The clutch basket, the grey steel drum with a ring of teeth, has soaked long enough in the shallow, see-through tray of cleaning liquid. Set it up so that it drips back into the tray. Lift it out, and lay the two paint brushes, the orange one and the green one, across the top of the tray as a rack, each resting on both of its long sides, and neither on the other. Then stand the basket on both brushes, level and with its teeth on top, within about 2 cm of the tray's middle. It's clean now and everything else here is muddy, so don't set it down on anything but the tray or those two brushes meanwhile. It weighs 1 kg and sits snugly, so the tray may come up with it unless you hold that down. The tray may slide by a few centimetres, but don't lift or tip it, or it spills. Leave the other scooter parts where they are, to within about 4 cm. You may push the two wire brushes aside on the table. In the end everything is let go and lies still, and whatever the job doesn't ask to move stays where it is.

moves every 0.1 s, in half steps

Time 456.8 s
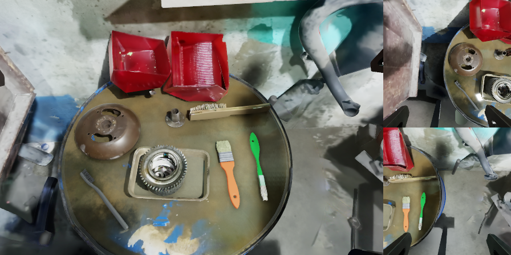C558 R581559314494587548600501510092 L431560300496587548599499511092

R486516497500500500492 L516514502499504501495
R472532491497500500492 L530526502496506501495
R455550485496500499480 L545540503491514503487
R448548484499502499484 L549542508490518504489
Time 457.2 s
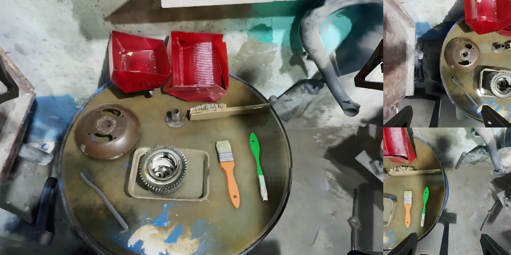C558 R575567312492590542599502513073 L436564299498590545600499505081

R448546487500506497492 L551546512489520506494
R451548490500508497484 L552548513487522507490
R453550492499510499484 L554550512487524507490
R453552492499512499492 L555548510487526507494
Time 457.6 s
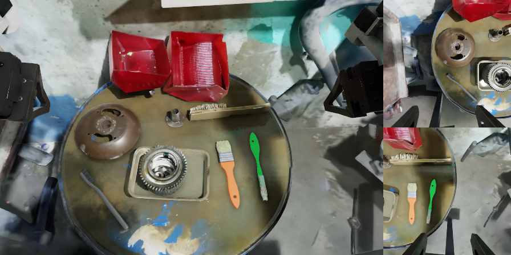C558 R566578308493593536599501516054 L444572300500593537600502494069

R470528498503512500500 L538534507493520504500
R469528497503512500486 L540534506490520504490
R465534495501512499486 L544538505490524504490
R452552488497508497493 L554546506486528506494
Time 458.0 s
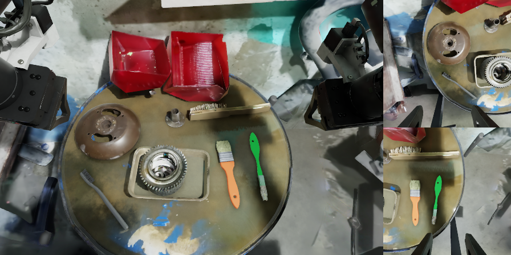C558 R559586306494594533599501515041 L450577301501595532599504484059

R468536493499508499500 L542538506490522504500
R469538497499510499500 L541538505487522504493
R463544500499510499500 L544540502487524504494
R449562491494508497500 L555548502484530504500
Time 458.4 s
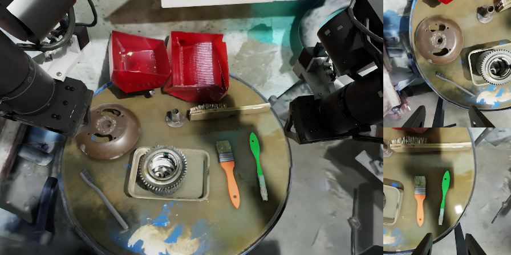C558 R552593304495595530599500515041 L457584301502597525596505474053

R465548495494508497500 L544536502489524503500
R465544498496510499500 L542534503489524503500
R462548498496510499500 L545534503489526503500
R451562490494508497500 L555542502486530506500
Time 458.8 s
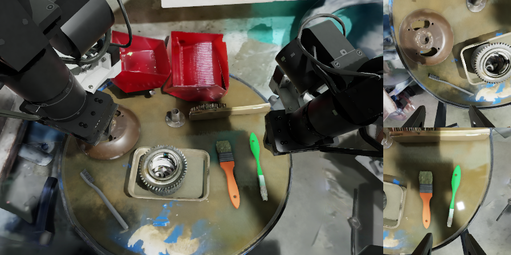C558 R545601302496597525599500515041 L463591301501599517593505463053

R465548493494508497500 L545528503490524501500
R465548495496508499500 L547526505490524501500
R460550497496508499500 L548526506490524501500
R452566488493506496500 L557536506486530503500
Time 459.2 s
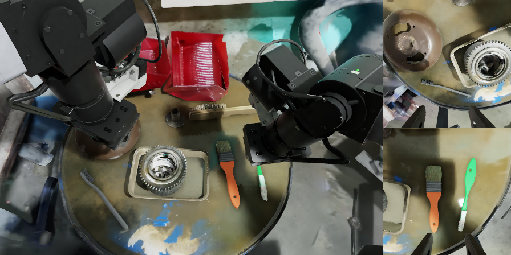C558 R538610300497598521599500515041 L470596302501599511588504453053

R466552491494506497500 L544530502489524503500
R475550494496508499500 L538532499490522501500
R477548497497508500500 L535528499490522501500
R476556493494506497500 L537532500490522501500
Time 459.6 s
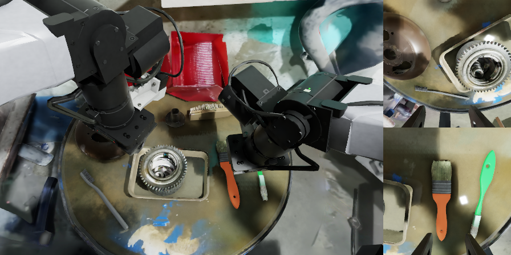C558 R533618298498598518599500514041 L475602302500600505583503445053

R477554491494504497500 L537532500490520501500
R482544493 L530526499490518501500
R487534496 L524520499493514499500
R493530496 L518518499496510499500
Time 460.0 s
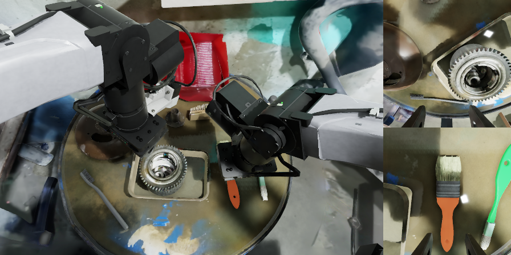C558 R530624298498599517599499514041 L479607303500600502580501440053

R496528496 L514518497496508499500
R497526494 L511522494496508501500
R499526493 L509526492494508503500
R499526493 L507528490494506503500
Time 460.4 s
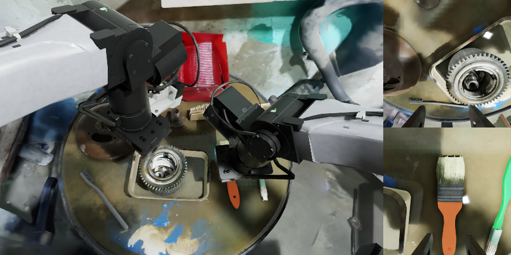C558 R529628298498599517599500513041 L481608303501600503579501439053

R500524492 L504530490493506504500
R500518492 L503524489493506504500
R503514492 L502520490493506504500
R503510492 L500516489494504503500
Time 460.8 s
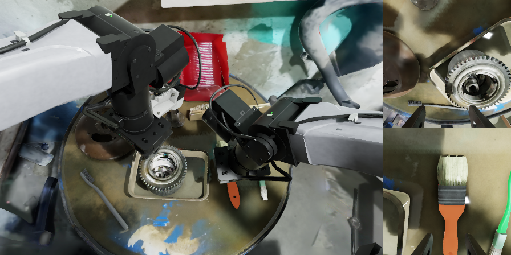C558 R529629298497598517599500513041 L481609304501600503579501438053

R504510490496502496500 L499516487493504504500
R504510490496502496500 L499516487493504504500
R504508490496502496500 L499514487493504504500
R506506492 L499512487494504503500
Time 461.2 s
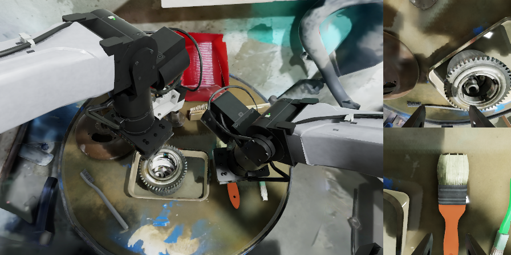C558 R529630298498599517599500513041 L481610303500600502578501438053

R504504493 L499510490496504501500
R506504494 L499504493
R504502496
R504502499
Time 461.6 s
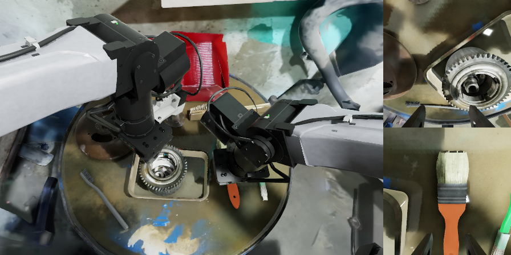C558 R529630298498599516599500512041 L481611302500600500577500437053

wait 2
R503506500 L504500499
R506514500 L510500499
R506520500 L514516497
R503522506 L516530499
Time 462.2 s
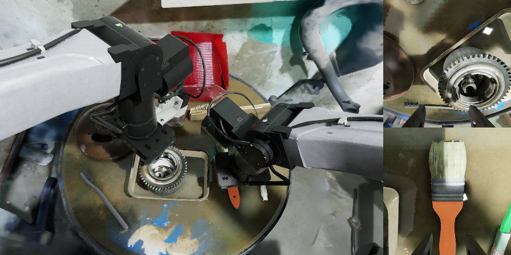C558 R531633296501599514599498512041 L482612301500600500576500435053

R498514510 L511530500
R496508513 L507530504
R494506511 L507526507
R494506511 L507524507501494499500
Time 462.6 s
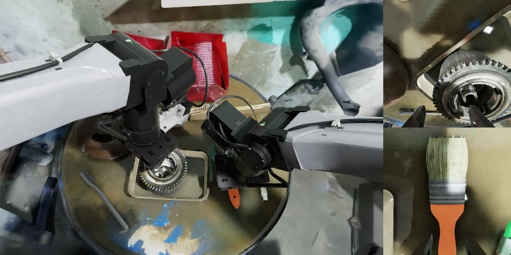C558 R530635296500599514599498512041 L483617301499600499576500435053

R496506510 L507524507
R497504511 L506518506501494499500
R497504511 L504518504
R498504510 L504518504
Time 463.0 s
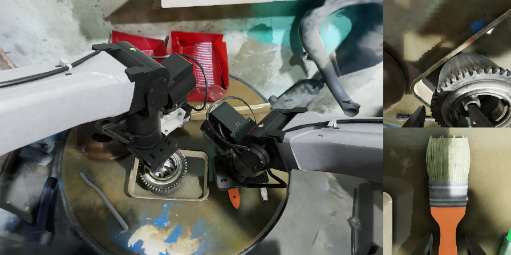C558 R530636296500599514599498512041 L483620301499600499576500435053

R497504508 L504518504
R497502508 L504512504
R497502508 L504508504
R498502510 L504504504
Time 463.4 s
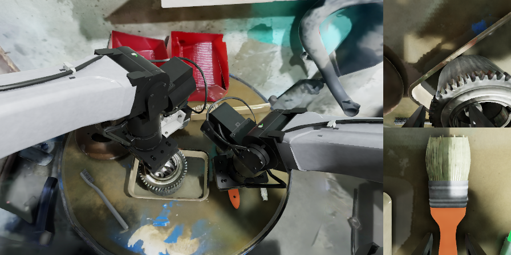C558 R530636296500599514599498512041 L484622301499600500576500435053

R498502510 L503502503
R497502508 L503502503
R496502507 L503502503
R497502506
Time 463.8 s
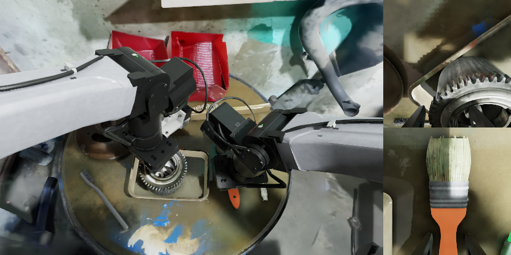C558 R530636296500599515599498512041 L484622301500600500577500436053

R497502506
R497502506
R497502506
R499502504
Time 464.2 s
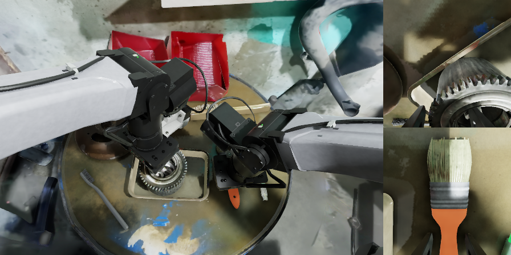C558 R530636296500599515599499512041 L484622301499600500577500437053

R499502504
R499502504
R500502503
R500502503
R500502503
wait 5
R501502501500500500460 L501498501501500499460
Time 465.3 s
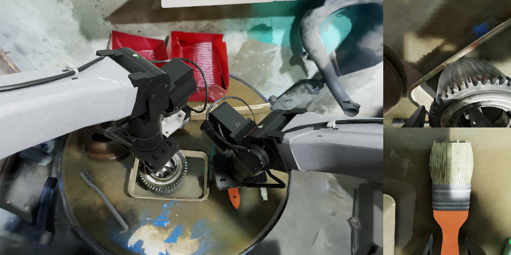C558 R529636297498599516599500513030 L484622301499600500578500437044

R503502500500500500460 L501498501501500499460
R506502497497500497482 L499498501500502500465
R509502494497500497482 L499500499500502500469
R509502494496500496482 L499500499500502500469
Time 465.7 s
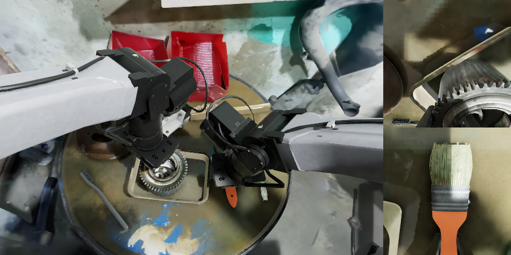C558 R529636298498599517599500513020 L484622302500600500578500437032

R509502494 L499500499500502500469
R509496494 L506484500501502496490
R509490494 L513470502501502493490
R509482494 L517454503502502490490
R506476497 L523436503503502486490
R506470497 L521410502503502486490
R506464497 L520386500503500486490
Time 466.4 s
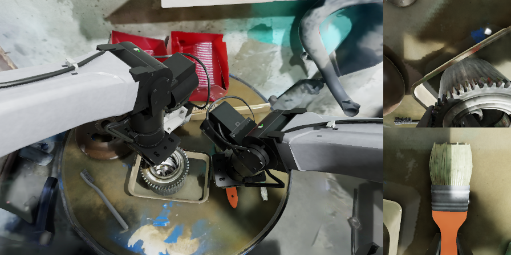C558 R529636297498599516599500513020 L485619303500600501577500437032

R504460499 L511368497502498487490
R501456501 L502362490500494489490
R499454504 L490368484499492493490
R497448506 L456394473496486493490
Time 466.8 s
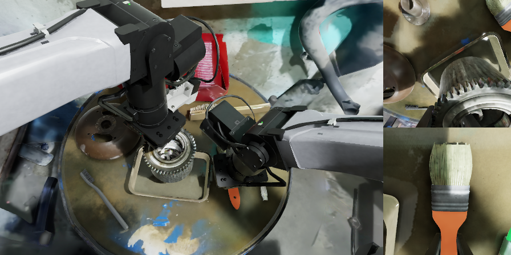C558 R530635296500599514599498513020 L488605305503600503577500437032

R497444506 L427420465494482494490
R496440507504502504490 L410434462494478494490
R493424507504504504490 L394430464500476494490
R491408506504506504490 L397426466504476493490
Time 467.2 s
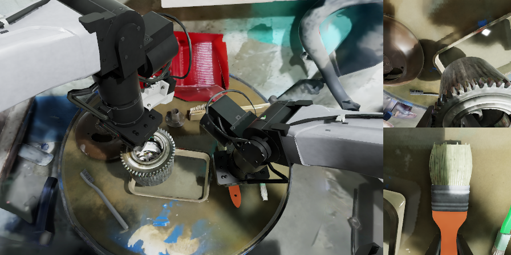C558 R529631297500599514599498513020 L475604302500600497583499444032

R487396504503508503490 L401430468507478490490
R493414499503508503490 L431438472507484490490
R476428490500510500490 L430448474507486493490
R458440483499510499490 L427452474507486493490
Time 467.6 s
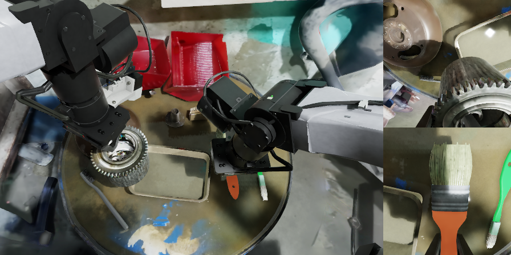C558 R526622299499599516599500510020 L463602300500600497588499452032

R434438484500512500490 L413454471509484494490
R451454490500512497490 L431452478510486493490
R453470487499514496490 L431452481511488494490
R448478484497516494490 L429456480511488494490
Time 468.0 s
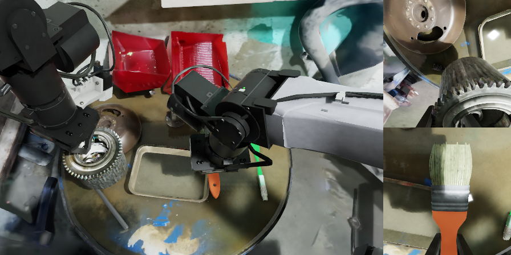C558 R515618298499599516600500507020 L452602299499600496591499459032

R427480485499516496490 L415460474510486496490
R446478488500514497490 L434460478510488496490
R449476488500514497490 L448460481511492497490
R446476488500516497490 L458462480511496497490
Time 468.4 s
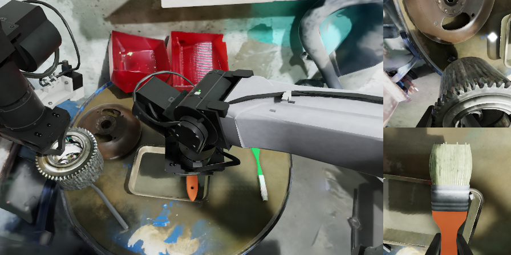C558 R504619297500599516600500503020 L441602297498600496594500465032

R425476489500516497490 L455464477509496497490
R427492485500514497490 L463462480510496496490
R445500484499514496490 L476462484510498496490
R463504486500514494490 L489462483510500496490
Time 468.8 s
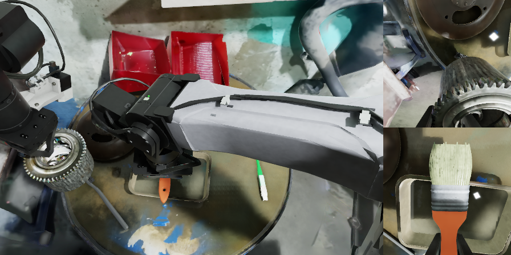C558 R492621296500599516600500499020 L437602297498600496594501466032

R472500488500512494490 L495464483510500496490
R475492491501510496490 L496464482510500496490
R485492493500508497490 L496464482510498496490
R494494491500506497490 L496466484507498496490
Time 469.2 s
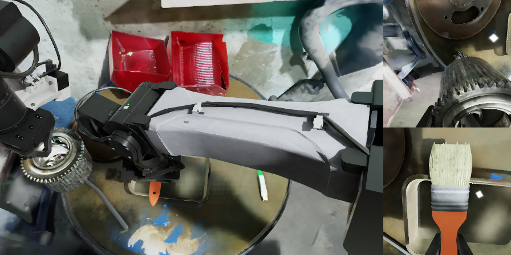C558 R488624296501599516600499496020 L436599296499600499594501466032

R500496492 L496476487
R499500493 L497488489
R499504493 L501494493
R499508493 L504496499
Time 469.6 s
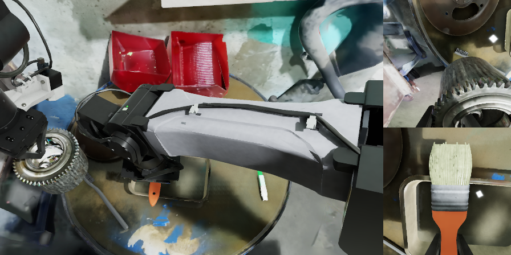C558 R487626296502599516600499495020 L436598294499600499594501466032

R499508493 L504496501
R500504492 L504494504
R500498492 L504496504
R502498490 L501496504
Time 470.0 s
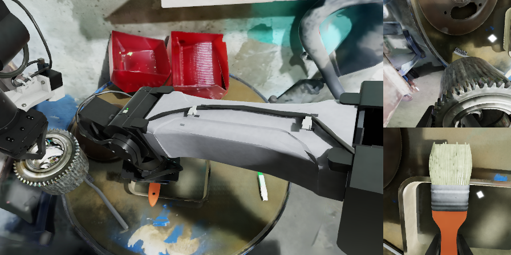C558 R487626296501599516600500495020 L436598294499600499594500466032

R502498490 L501496504
R502498490 L501496504
R503498492 L501496504
R503498494 L500498503
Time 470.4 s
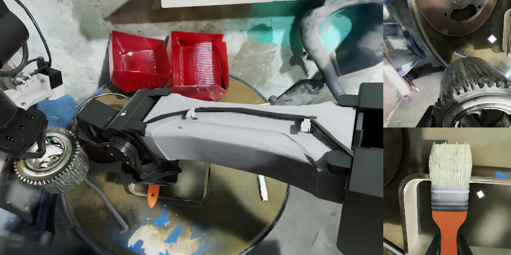C558 R487626295501599516600500495020 L436597294500600499594500466032

R504498496
R506498497
R506498497
R506498497
R506498497
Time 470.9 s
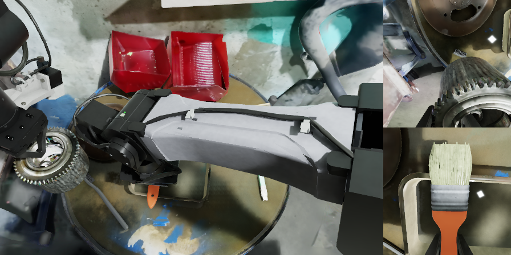C558 R487626295502599516600499494020 L436597295500600500594500466032

R504498499
R504498499
hold
hold
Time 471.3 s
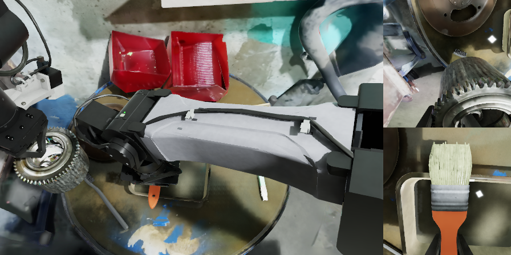C558 R487626295503599516600498494020 L436597295500600500594500466032

hold
hold
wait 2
R497498500500500500522
R497498500501500501522
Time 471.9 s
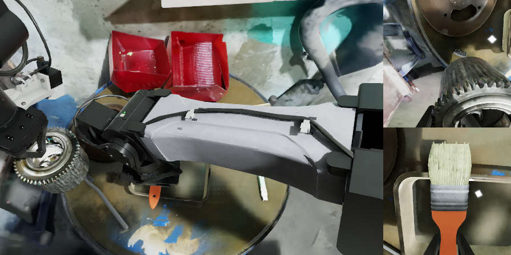C558 R488626294504599516600497494031 L436597295500600500594500466032

R497498500501500501518
R493498501
R491498503
R493498501
R494474503
R494450503
R521440510
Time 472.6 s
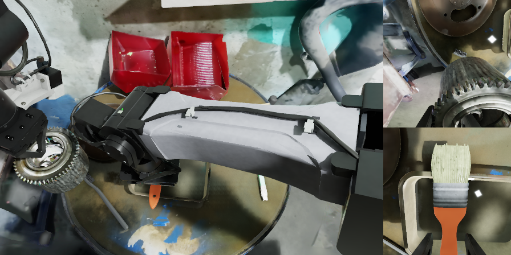C558 R487624295503599516600498494040 L436597295500600500594500466032

R554440512500498503500
R576448512
R593458518
R595476519497496500500
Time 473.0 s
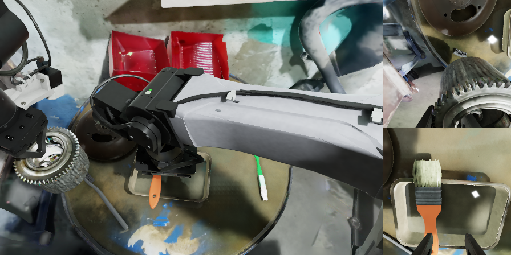C558 R497618297503599516600498493040 L436597295500600500594500466032

R597492516497492500500
R568494512497492503500
R561492516500490508500
R558490519501490513500
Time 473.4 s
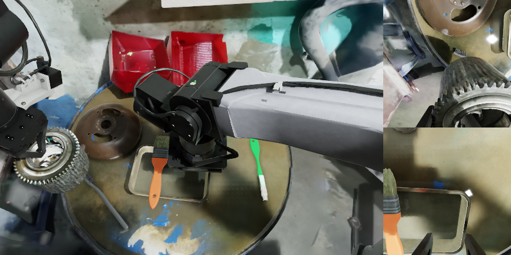C558 R511619298507599514600493495040 L436597295500600500594500466032

R575494519500490511500
R554490517503492511500
R549492519503490511500
R555496519501490513500
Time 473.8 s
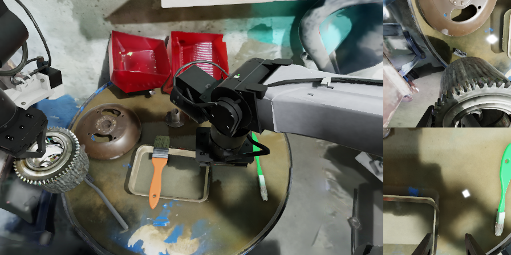C558 R522619301507599513600494496040 L436597295500600500594500466032

R572498519500490511500
R556494518503492511500
R551496517503488511500
R554502517503486511500
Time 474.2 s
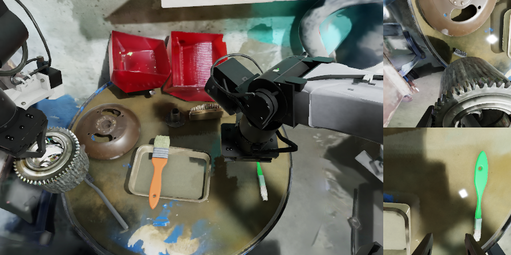C558 R534619303506599512600494497040 L436597295500600500594500466032

R571508518503488511500
R554504517503490511500
R532522513504488513500
R515538513506488511500
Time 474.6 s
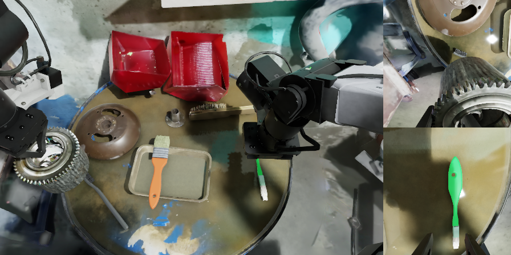C558 R545623305506599510600494499040 L436597295500600500594500466032

R515550507506490511500
R514544514506492511500
R507534518507494513500
R496528518507494513500
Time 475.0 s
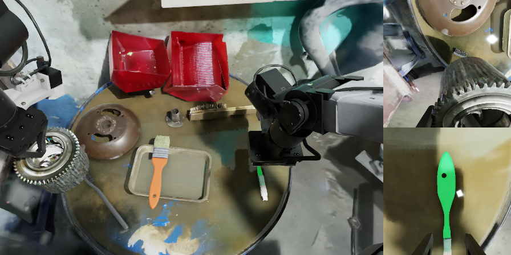C558 R549629305505599510600494501040 L436597295500600500594500466032

R491530511504494510500
R490530507503496509500
R493530504503496509500
R493528504503498509500
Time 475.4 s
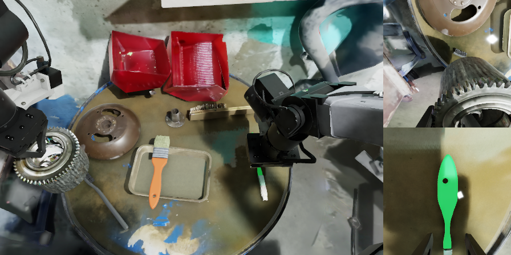C558 R549632306505599511600495502040 L436597295500600500594500466032

R493528504503498509500
R493526504503498509500
R493522504500498508500
R494514503500498508500
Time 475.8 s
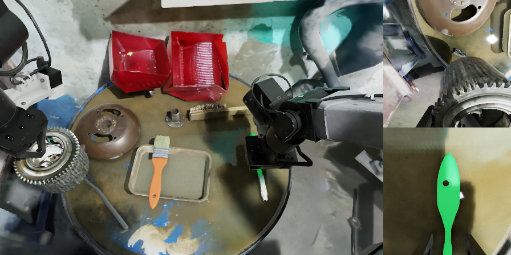C558 R548635306505599511600495502040 L436597295500600500594500466032

R494510503500498508500
R494506503503498509500
R494506503503498509500
R494506503503498509500
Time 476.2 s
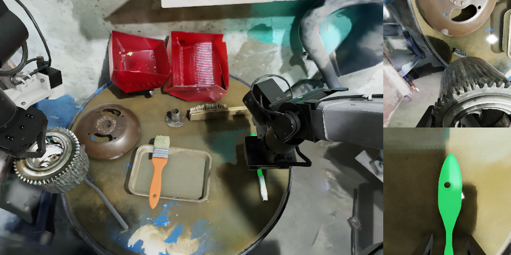C558 R548635306504599512600496503040 L436597295500600500594500466032

R496504501501498507500
R496504501
R496504501
R496504501
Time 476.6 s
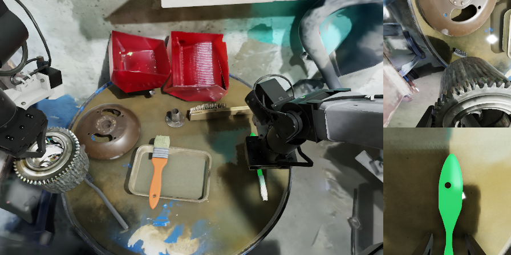C558 R548636306502599511600498503040 L436597295500600500594500466032

R497504500
R497502500
R497502500
R497502500
R497502500
R497502500
R497502500
R497502500501500501460
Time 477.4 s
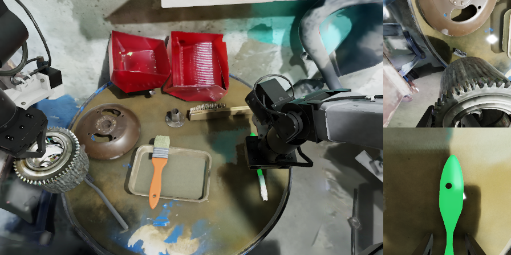C558 R548636306501599512600499503029 L436597295500600500594500466032

R497502500501500501460
R503502497499502499483
R504502496497502497493
R504502496497500497493
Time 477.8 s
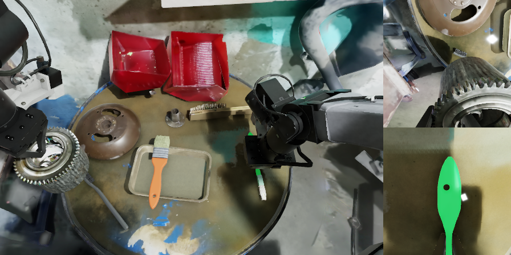C558 R547636307499599513600500504008 L436597295500600500594500466032

R504502496497500497493
R503478494
R503454497
R497408497499502499493
R490364498501504499493
R460370500504508501493
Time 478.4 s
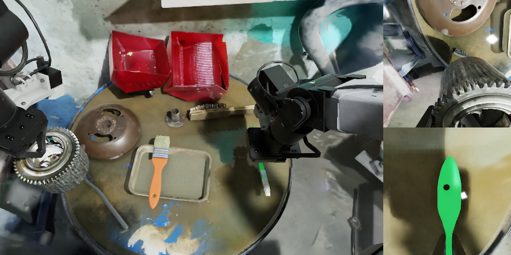C558 R546625308499599513600500503008 L436597295500600500594500466032

R439402487503508500493
R431442470496510496493
R459466473493510493493
R458478485496514493493
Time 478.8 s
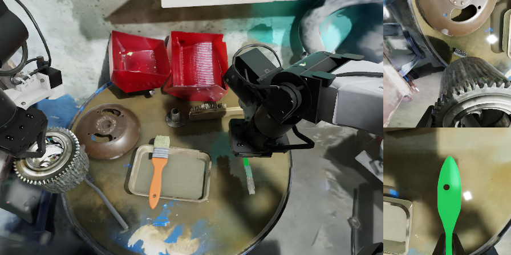C558 R534617305498599512600502503008 L436597295500600500594500466032

R448484487499516493493
R427484488503514494493
R438482494504512496493
R442482498504514496493
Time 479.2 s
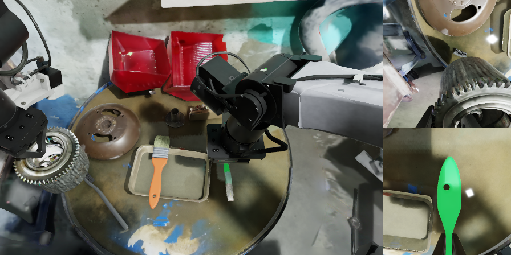C558 R523618301499599511600501501008 L436597295500600500594500466032

R439482498504516496493
R425484495506514494493
R441484494504512496493
R448496495504512496493
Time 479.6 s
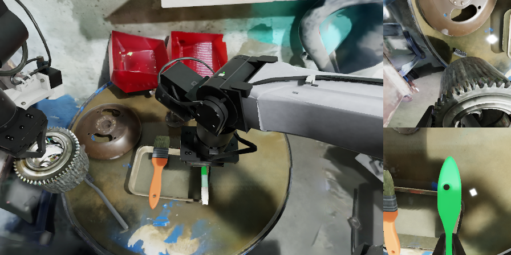C558 R512618300499599511600501498008 L436597295500600500594500466032

R456502498504514493493
R452508500504512493493
R452506497504508496493
R465498501506508497493
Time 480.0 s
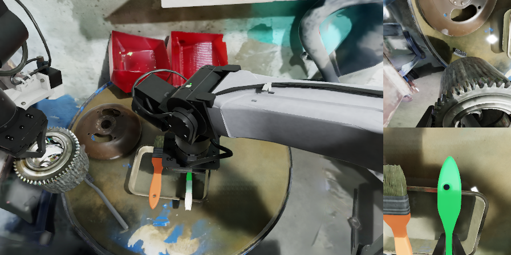C558 R505622298501600510600499495008 L436597295500600500594500466032

R479498507506508497493
R486502511507506499493
R489504511507506499493
R489506511507504499493
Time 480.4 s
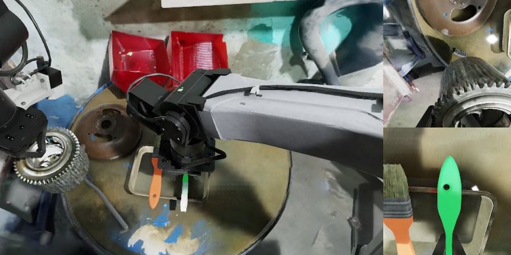C558 R503623298501600509600499493008 L436597295500600500594500466032

R490510510507504499493
R491514508509502497493
R493516507509502497493
R496512507507502496493
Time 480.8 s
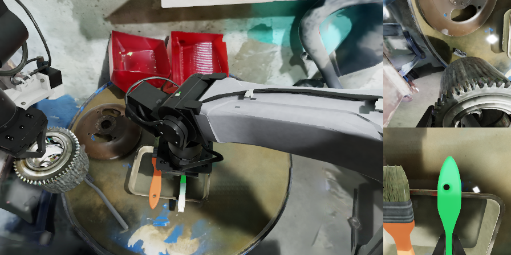C558 R502625298501599510600500493008 L436597295500600500594500466032

R496508507506502497493
R497502508506502497493
R499500507506502497493
R499500507506502497493
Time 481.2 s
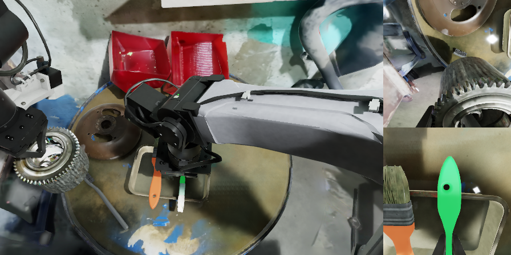C558 R502626298501599510600500493008 L436597295500600500594500466032

R500500506506502497493
R500500506506502497493
R499500504
hold
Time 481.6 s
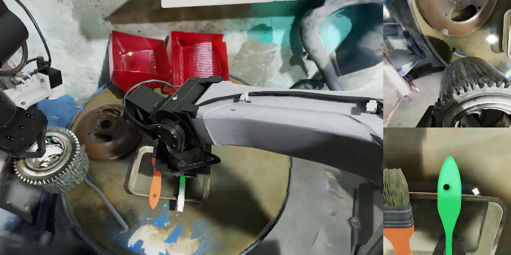C558 R502626298502599512600499492008 L436597295500600500594500466032

hold
R497498503
R499496501
R499496501
R499496501
R499496501
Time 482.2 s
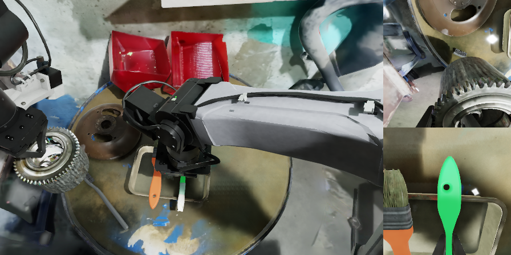C558 R502626298503599513600498492008 L436597295500600500594500466032

R499496501500500500525
R499498501500500500525
R499496501500500500518
R499496501
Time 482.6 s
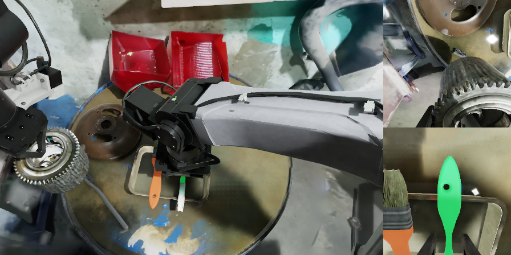C558 R502626298503599513600498492032 L436597295500600500594500466032

R499496501
R499498501
R500480500
R501460499
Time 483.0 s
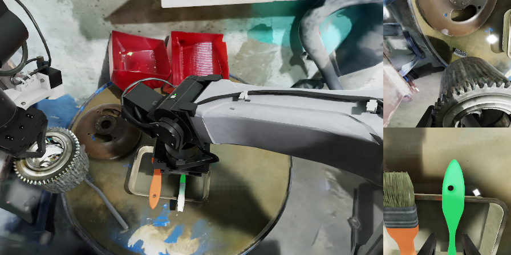C558 R501625299501599514600500492032 L436597295500600500594500466032

R523442497501500499500 L520500503500502500490
R548432495504500496500 L537500506500506500490
R562430492504500496500 L544502507
R578434494509500497500 L565502512500510500490
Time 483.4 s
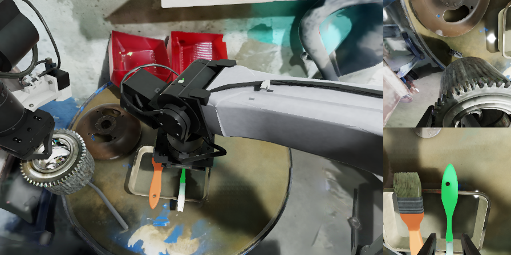C558 R503616300500599517600501492032 L440597294500600500593500464032

R596454498509502494500 L580504519500512500490
R612474497509500492500 L593504526501514499490
R586484497506498492500 L573504526503510500490
R579482498509496494500 L573502526503510500490
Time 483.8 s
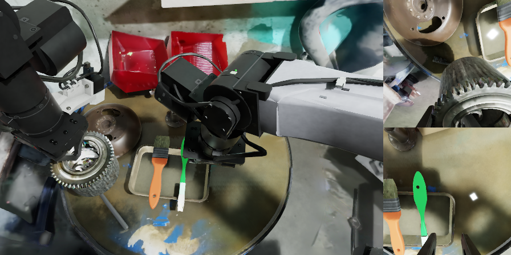C558 R515611300502598521599500489032 L452598294499600499590500456032

R579480501510496496500 L579502529503510500490
R595478499513498496500 L593502532503514500490
R572478505513498499500 L576504523503512500490
R568478506513496499500 L575504519500512500490
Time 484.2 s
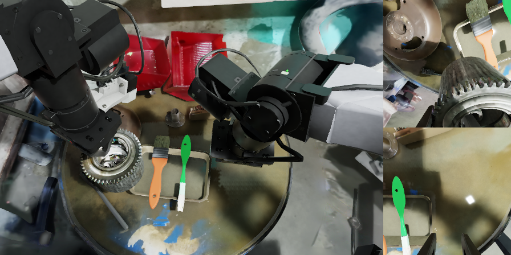C558 R527608300504597525599499488032 L464598297500600500586500449032

R571482506513496499500 L578504519500512500490
R586484505514496497500 L592502525500514500490
R566484505513496499500 L576504518500512500490
R552484505510494499500 L575512511499512501490
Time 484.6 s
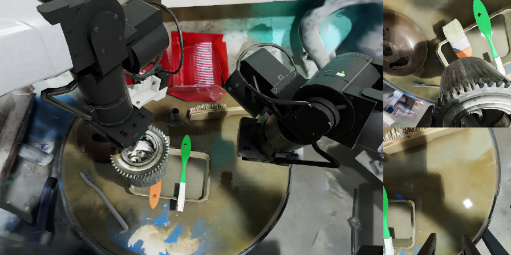C558 R538606301505596529599499487032 L476599300501600501582500443032

R542492503507494499500 L568518506497512503490
R545496500506496497500 L572520511499512501490
R535496499507496499500 L558516508500510503490
R521496499506494500500 L541522505501508501490
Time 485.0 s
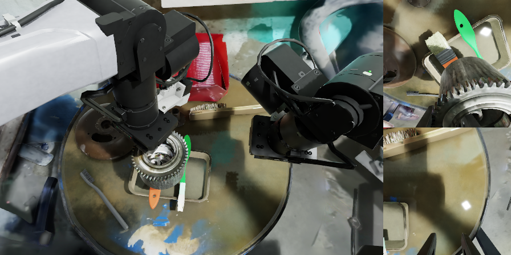C558 R542604301506595531599498487032 L484602300500600499578500438032

R514500497503494500500 L528526506
R510502499 L521526510
R510502499 L518534510
R509502497 L517542509
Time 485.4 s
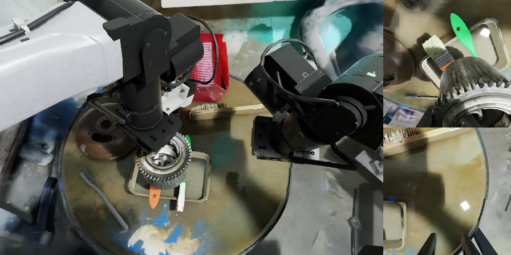C558 R543605301506595531599497489032 L485603301500600500578500437032

R507500499 L514544506
L515536507
L517532509
L517532509
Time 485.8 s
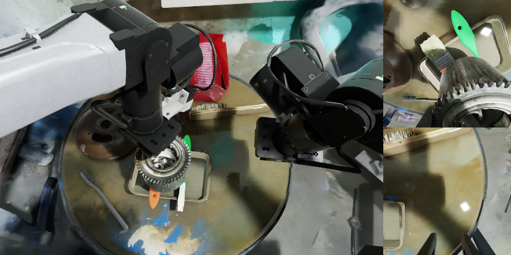C558 R544604301505595532599498490032 L485606301500600500578500437032

L515536507
L516536504
L517530506
L517524506
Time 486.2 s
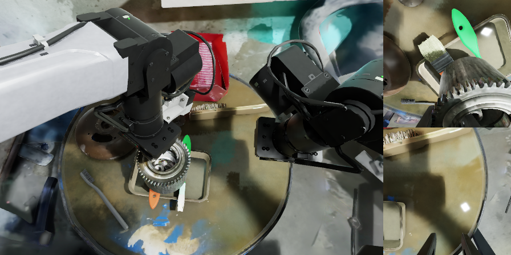C558 R544604301505595532599498490032 L485609301500600500578500438032

L515520507
L514520506
L513520504
L513520504
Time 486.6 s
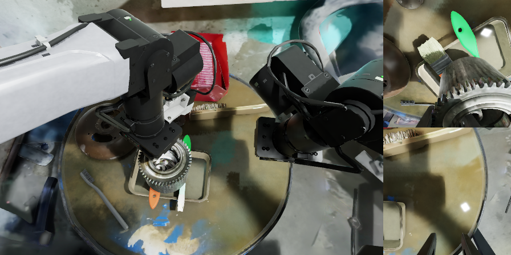C558 R544604301505595532599498490032 L486609301500600500578500437032

L511518503
L507510504
L503504503
hold
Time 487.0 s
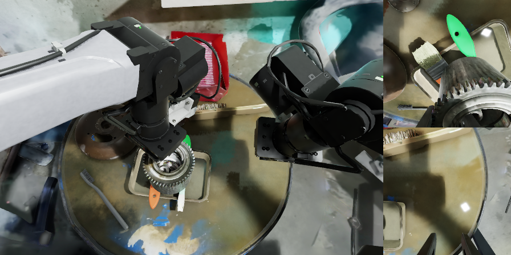C558 R544604301505595532599498490032 L487611301500600500578500437032

L497498503
hold
hold
hold
L499498501499502501521
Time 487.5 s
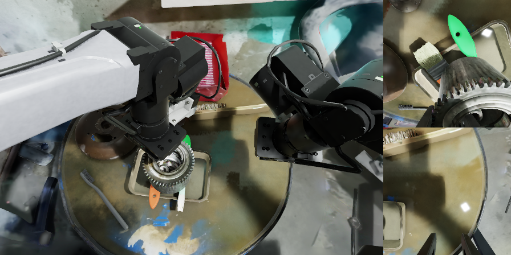C558 R544604301505595532599498490032 L487611301500600500578500437032

L499498501499502501521
L499498501499502501519
L492508494
L489512491496500504500
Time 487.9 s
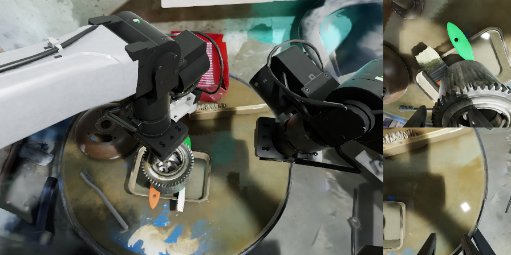C558 R544604301505595532599498490032 L488610302502600502578500437051

L490510490496500504500
L490494490496502504500
L492476491496502504500
L493440493499500501500
L499408499504500496500
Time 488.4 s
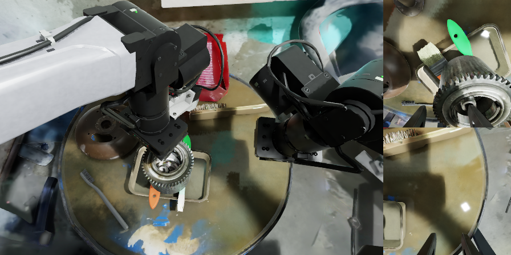C558 R544604301505595532599498490032 L488605302501600502578500437051

L497412497507502493500
L492426491510502493500
L489452489507502496500
L493464493504502496500
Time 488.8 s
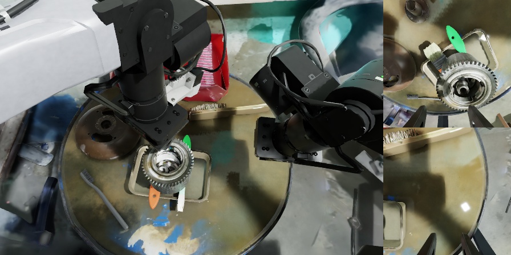C558 R544604301505595532599498490032 L488597302504600505578500437051

L494474497
L497480500
L500482500
L500482500506502497500
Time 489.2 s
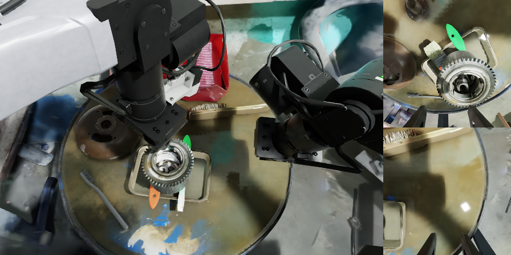C558 R544604301505595532599498490032 L488596301504600505577500437051

L500484500
L499486501
L499490501
L500496503
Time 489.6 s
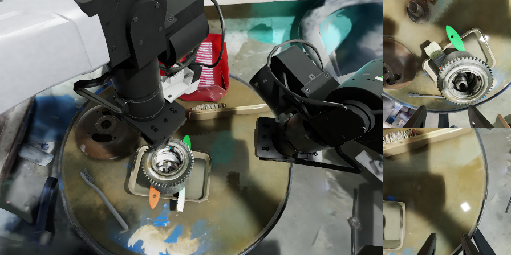C558 R544604301505595532599498490032 L488594301505600506577500436051

hold
hold
hold
hold
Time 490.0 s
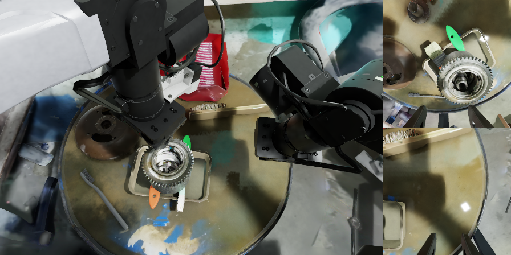C558 R544604301505595532599498490032 L488594301505600506577500436051

hold
hold
hold
hold
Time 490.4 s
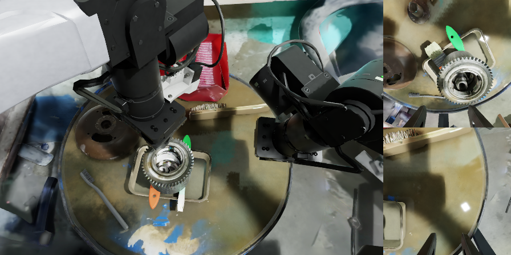C558 R544604301505595532599498490032 L488594301505600506577500436051

hold
hold
hold
hold
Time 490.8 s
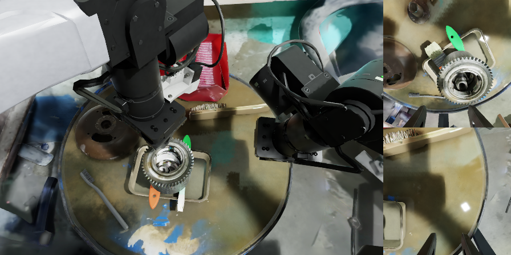C558 R544604301505595532599498490032 L488594301505600506577500436051

done
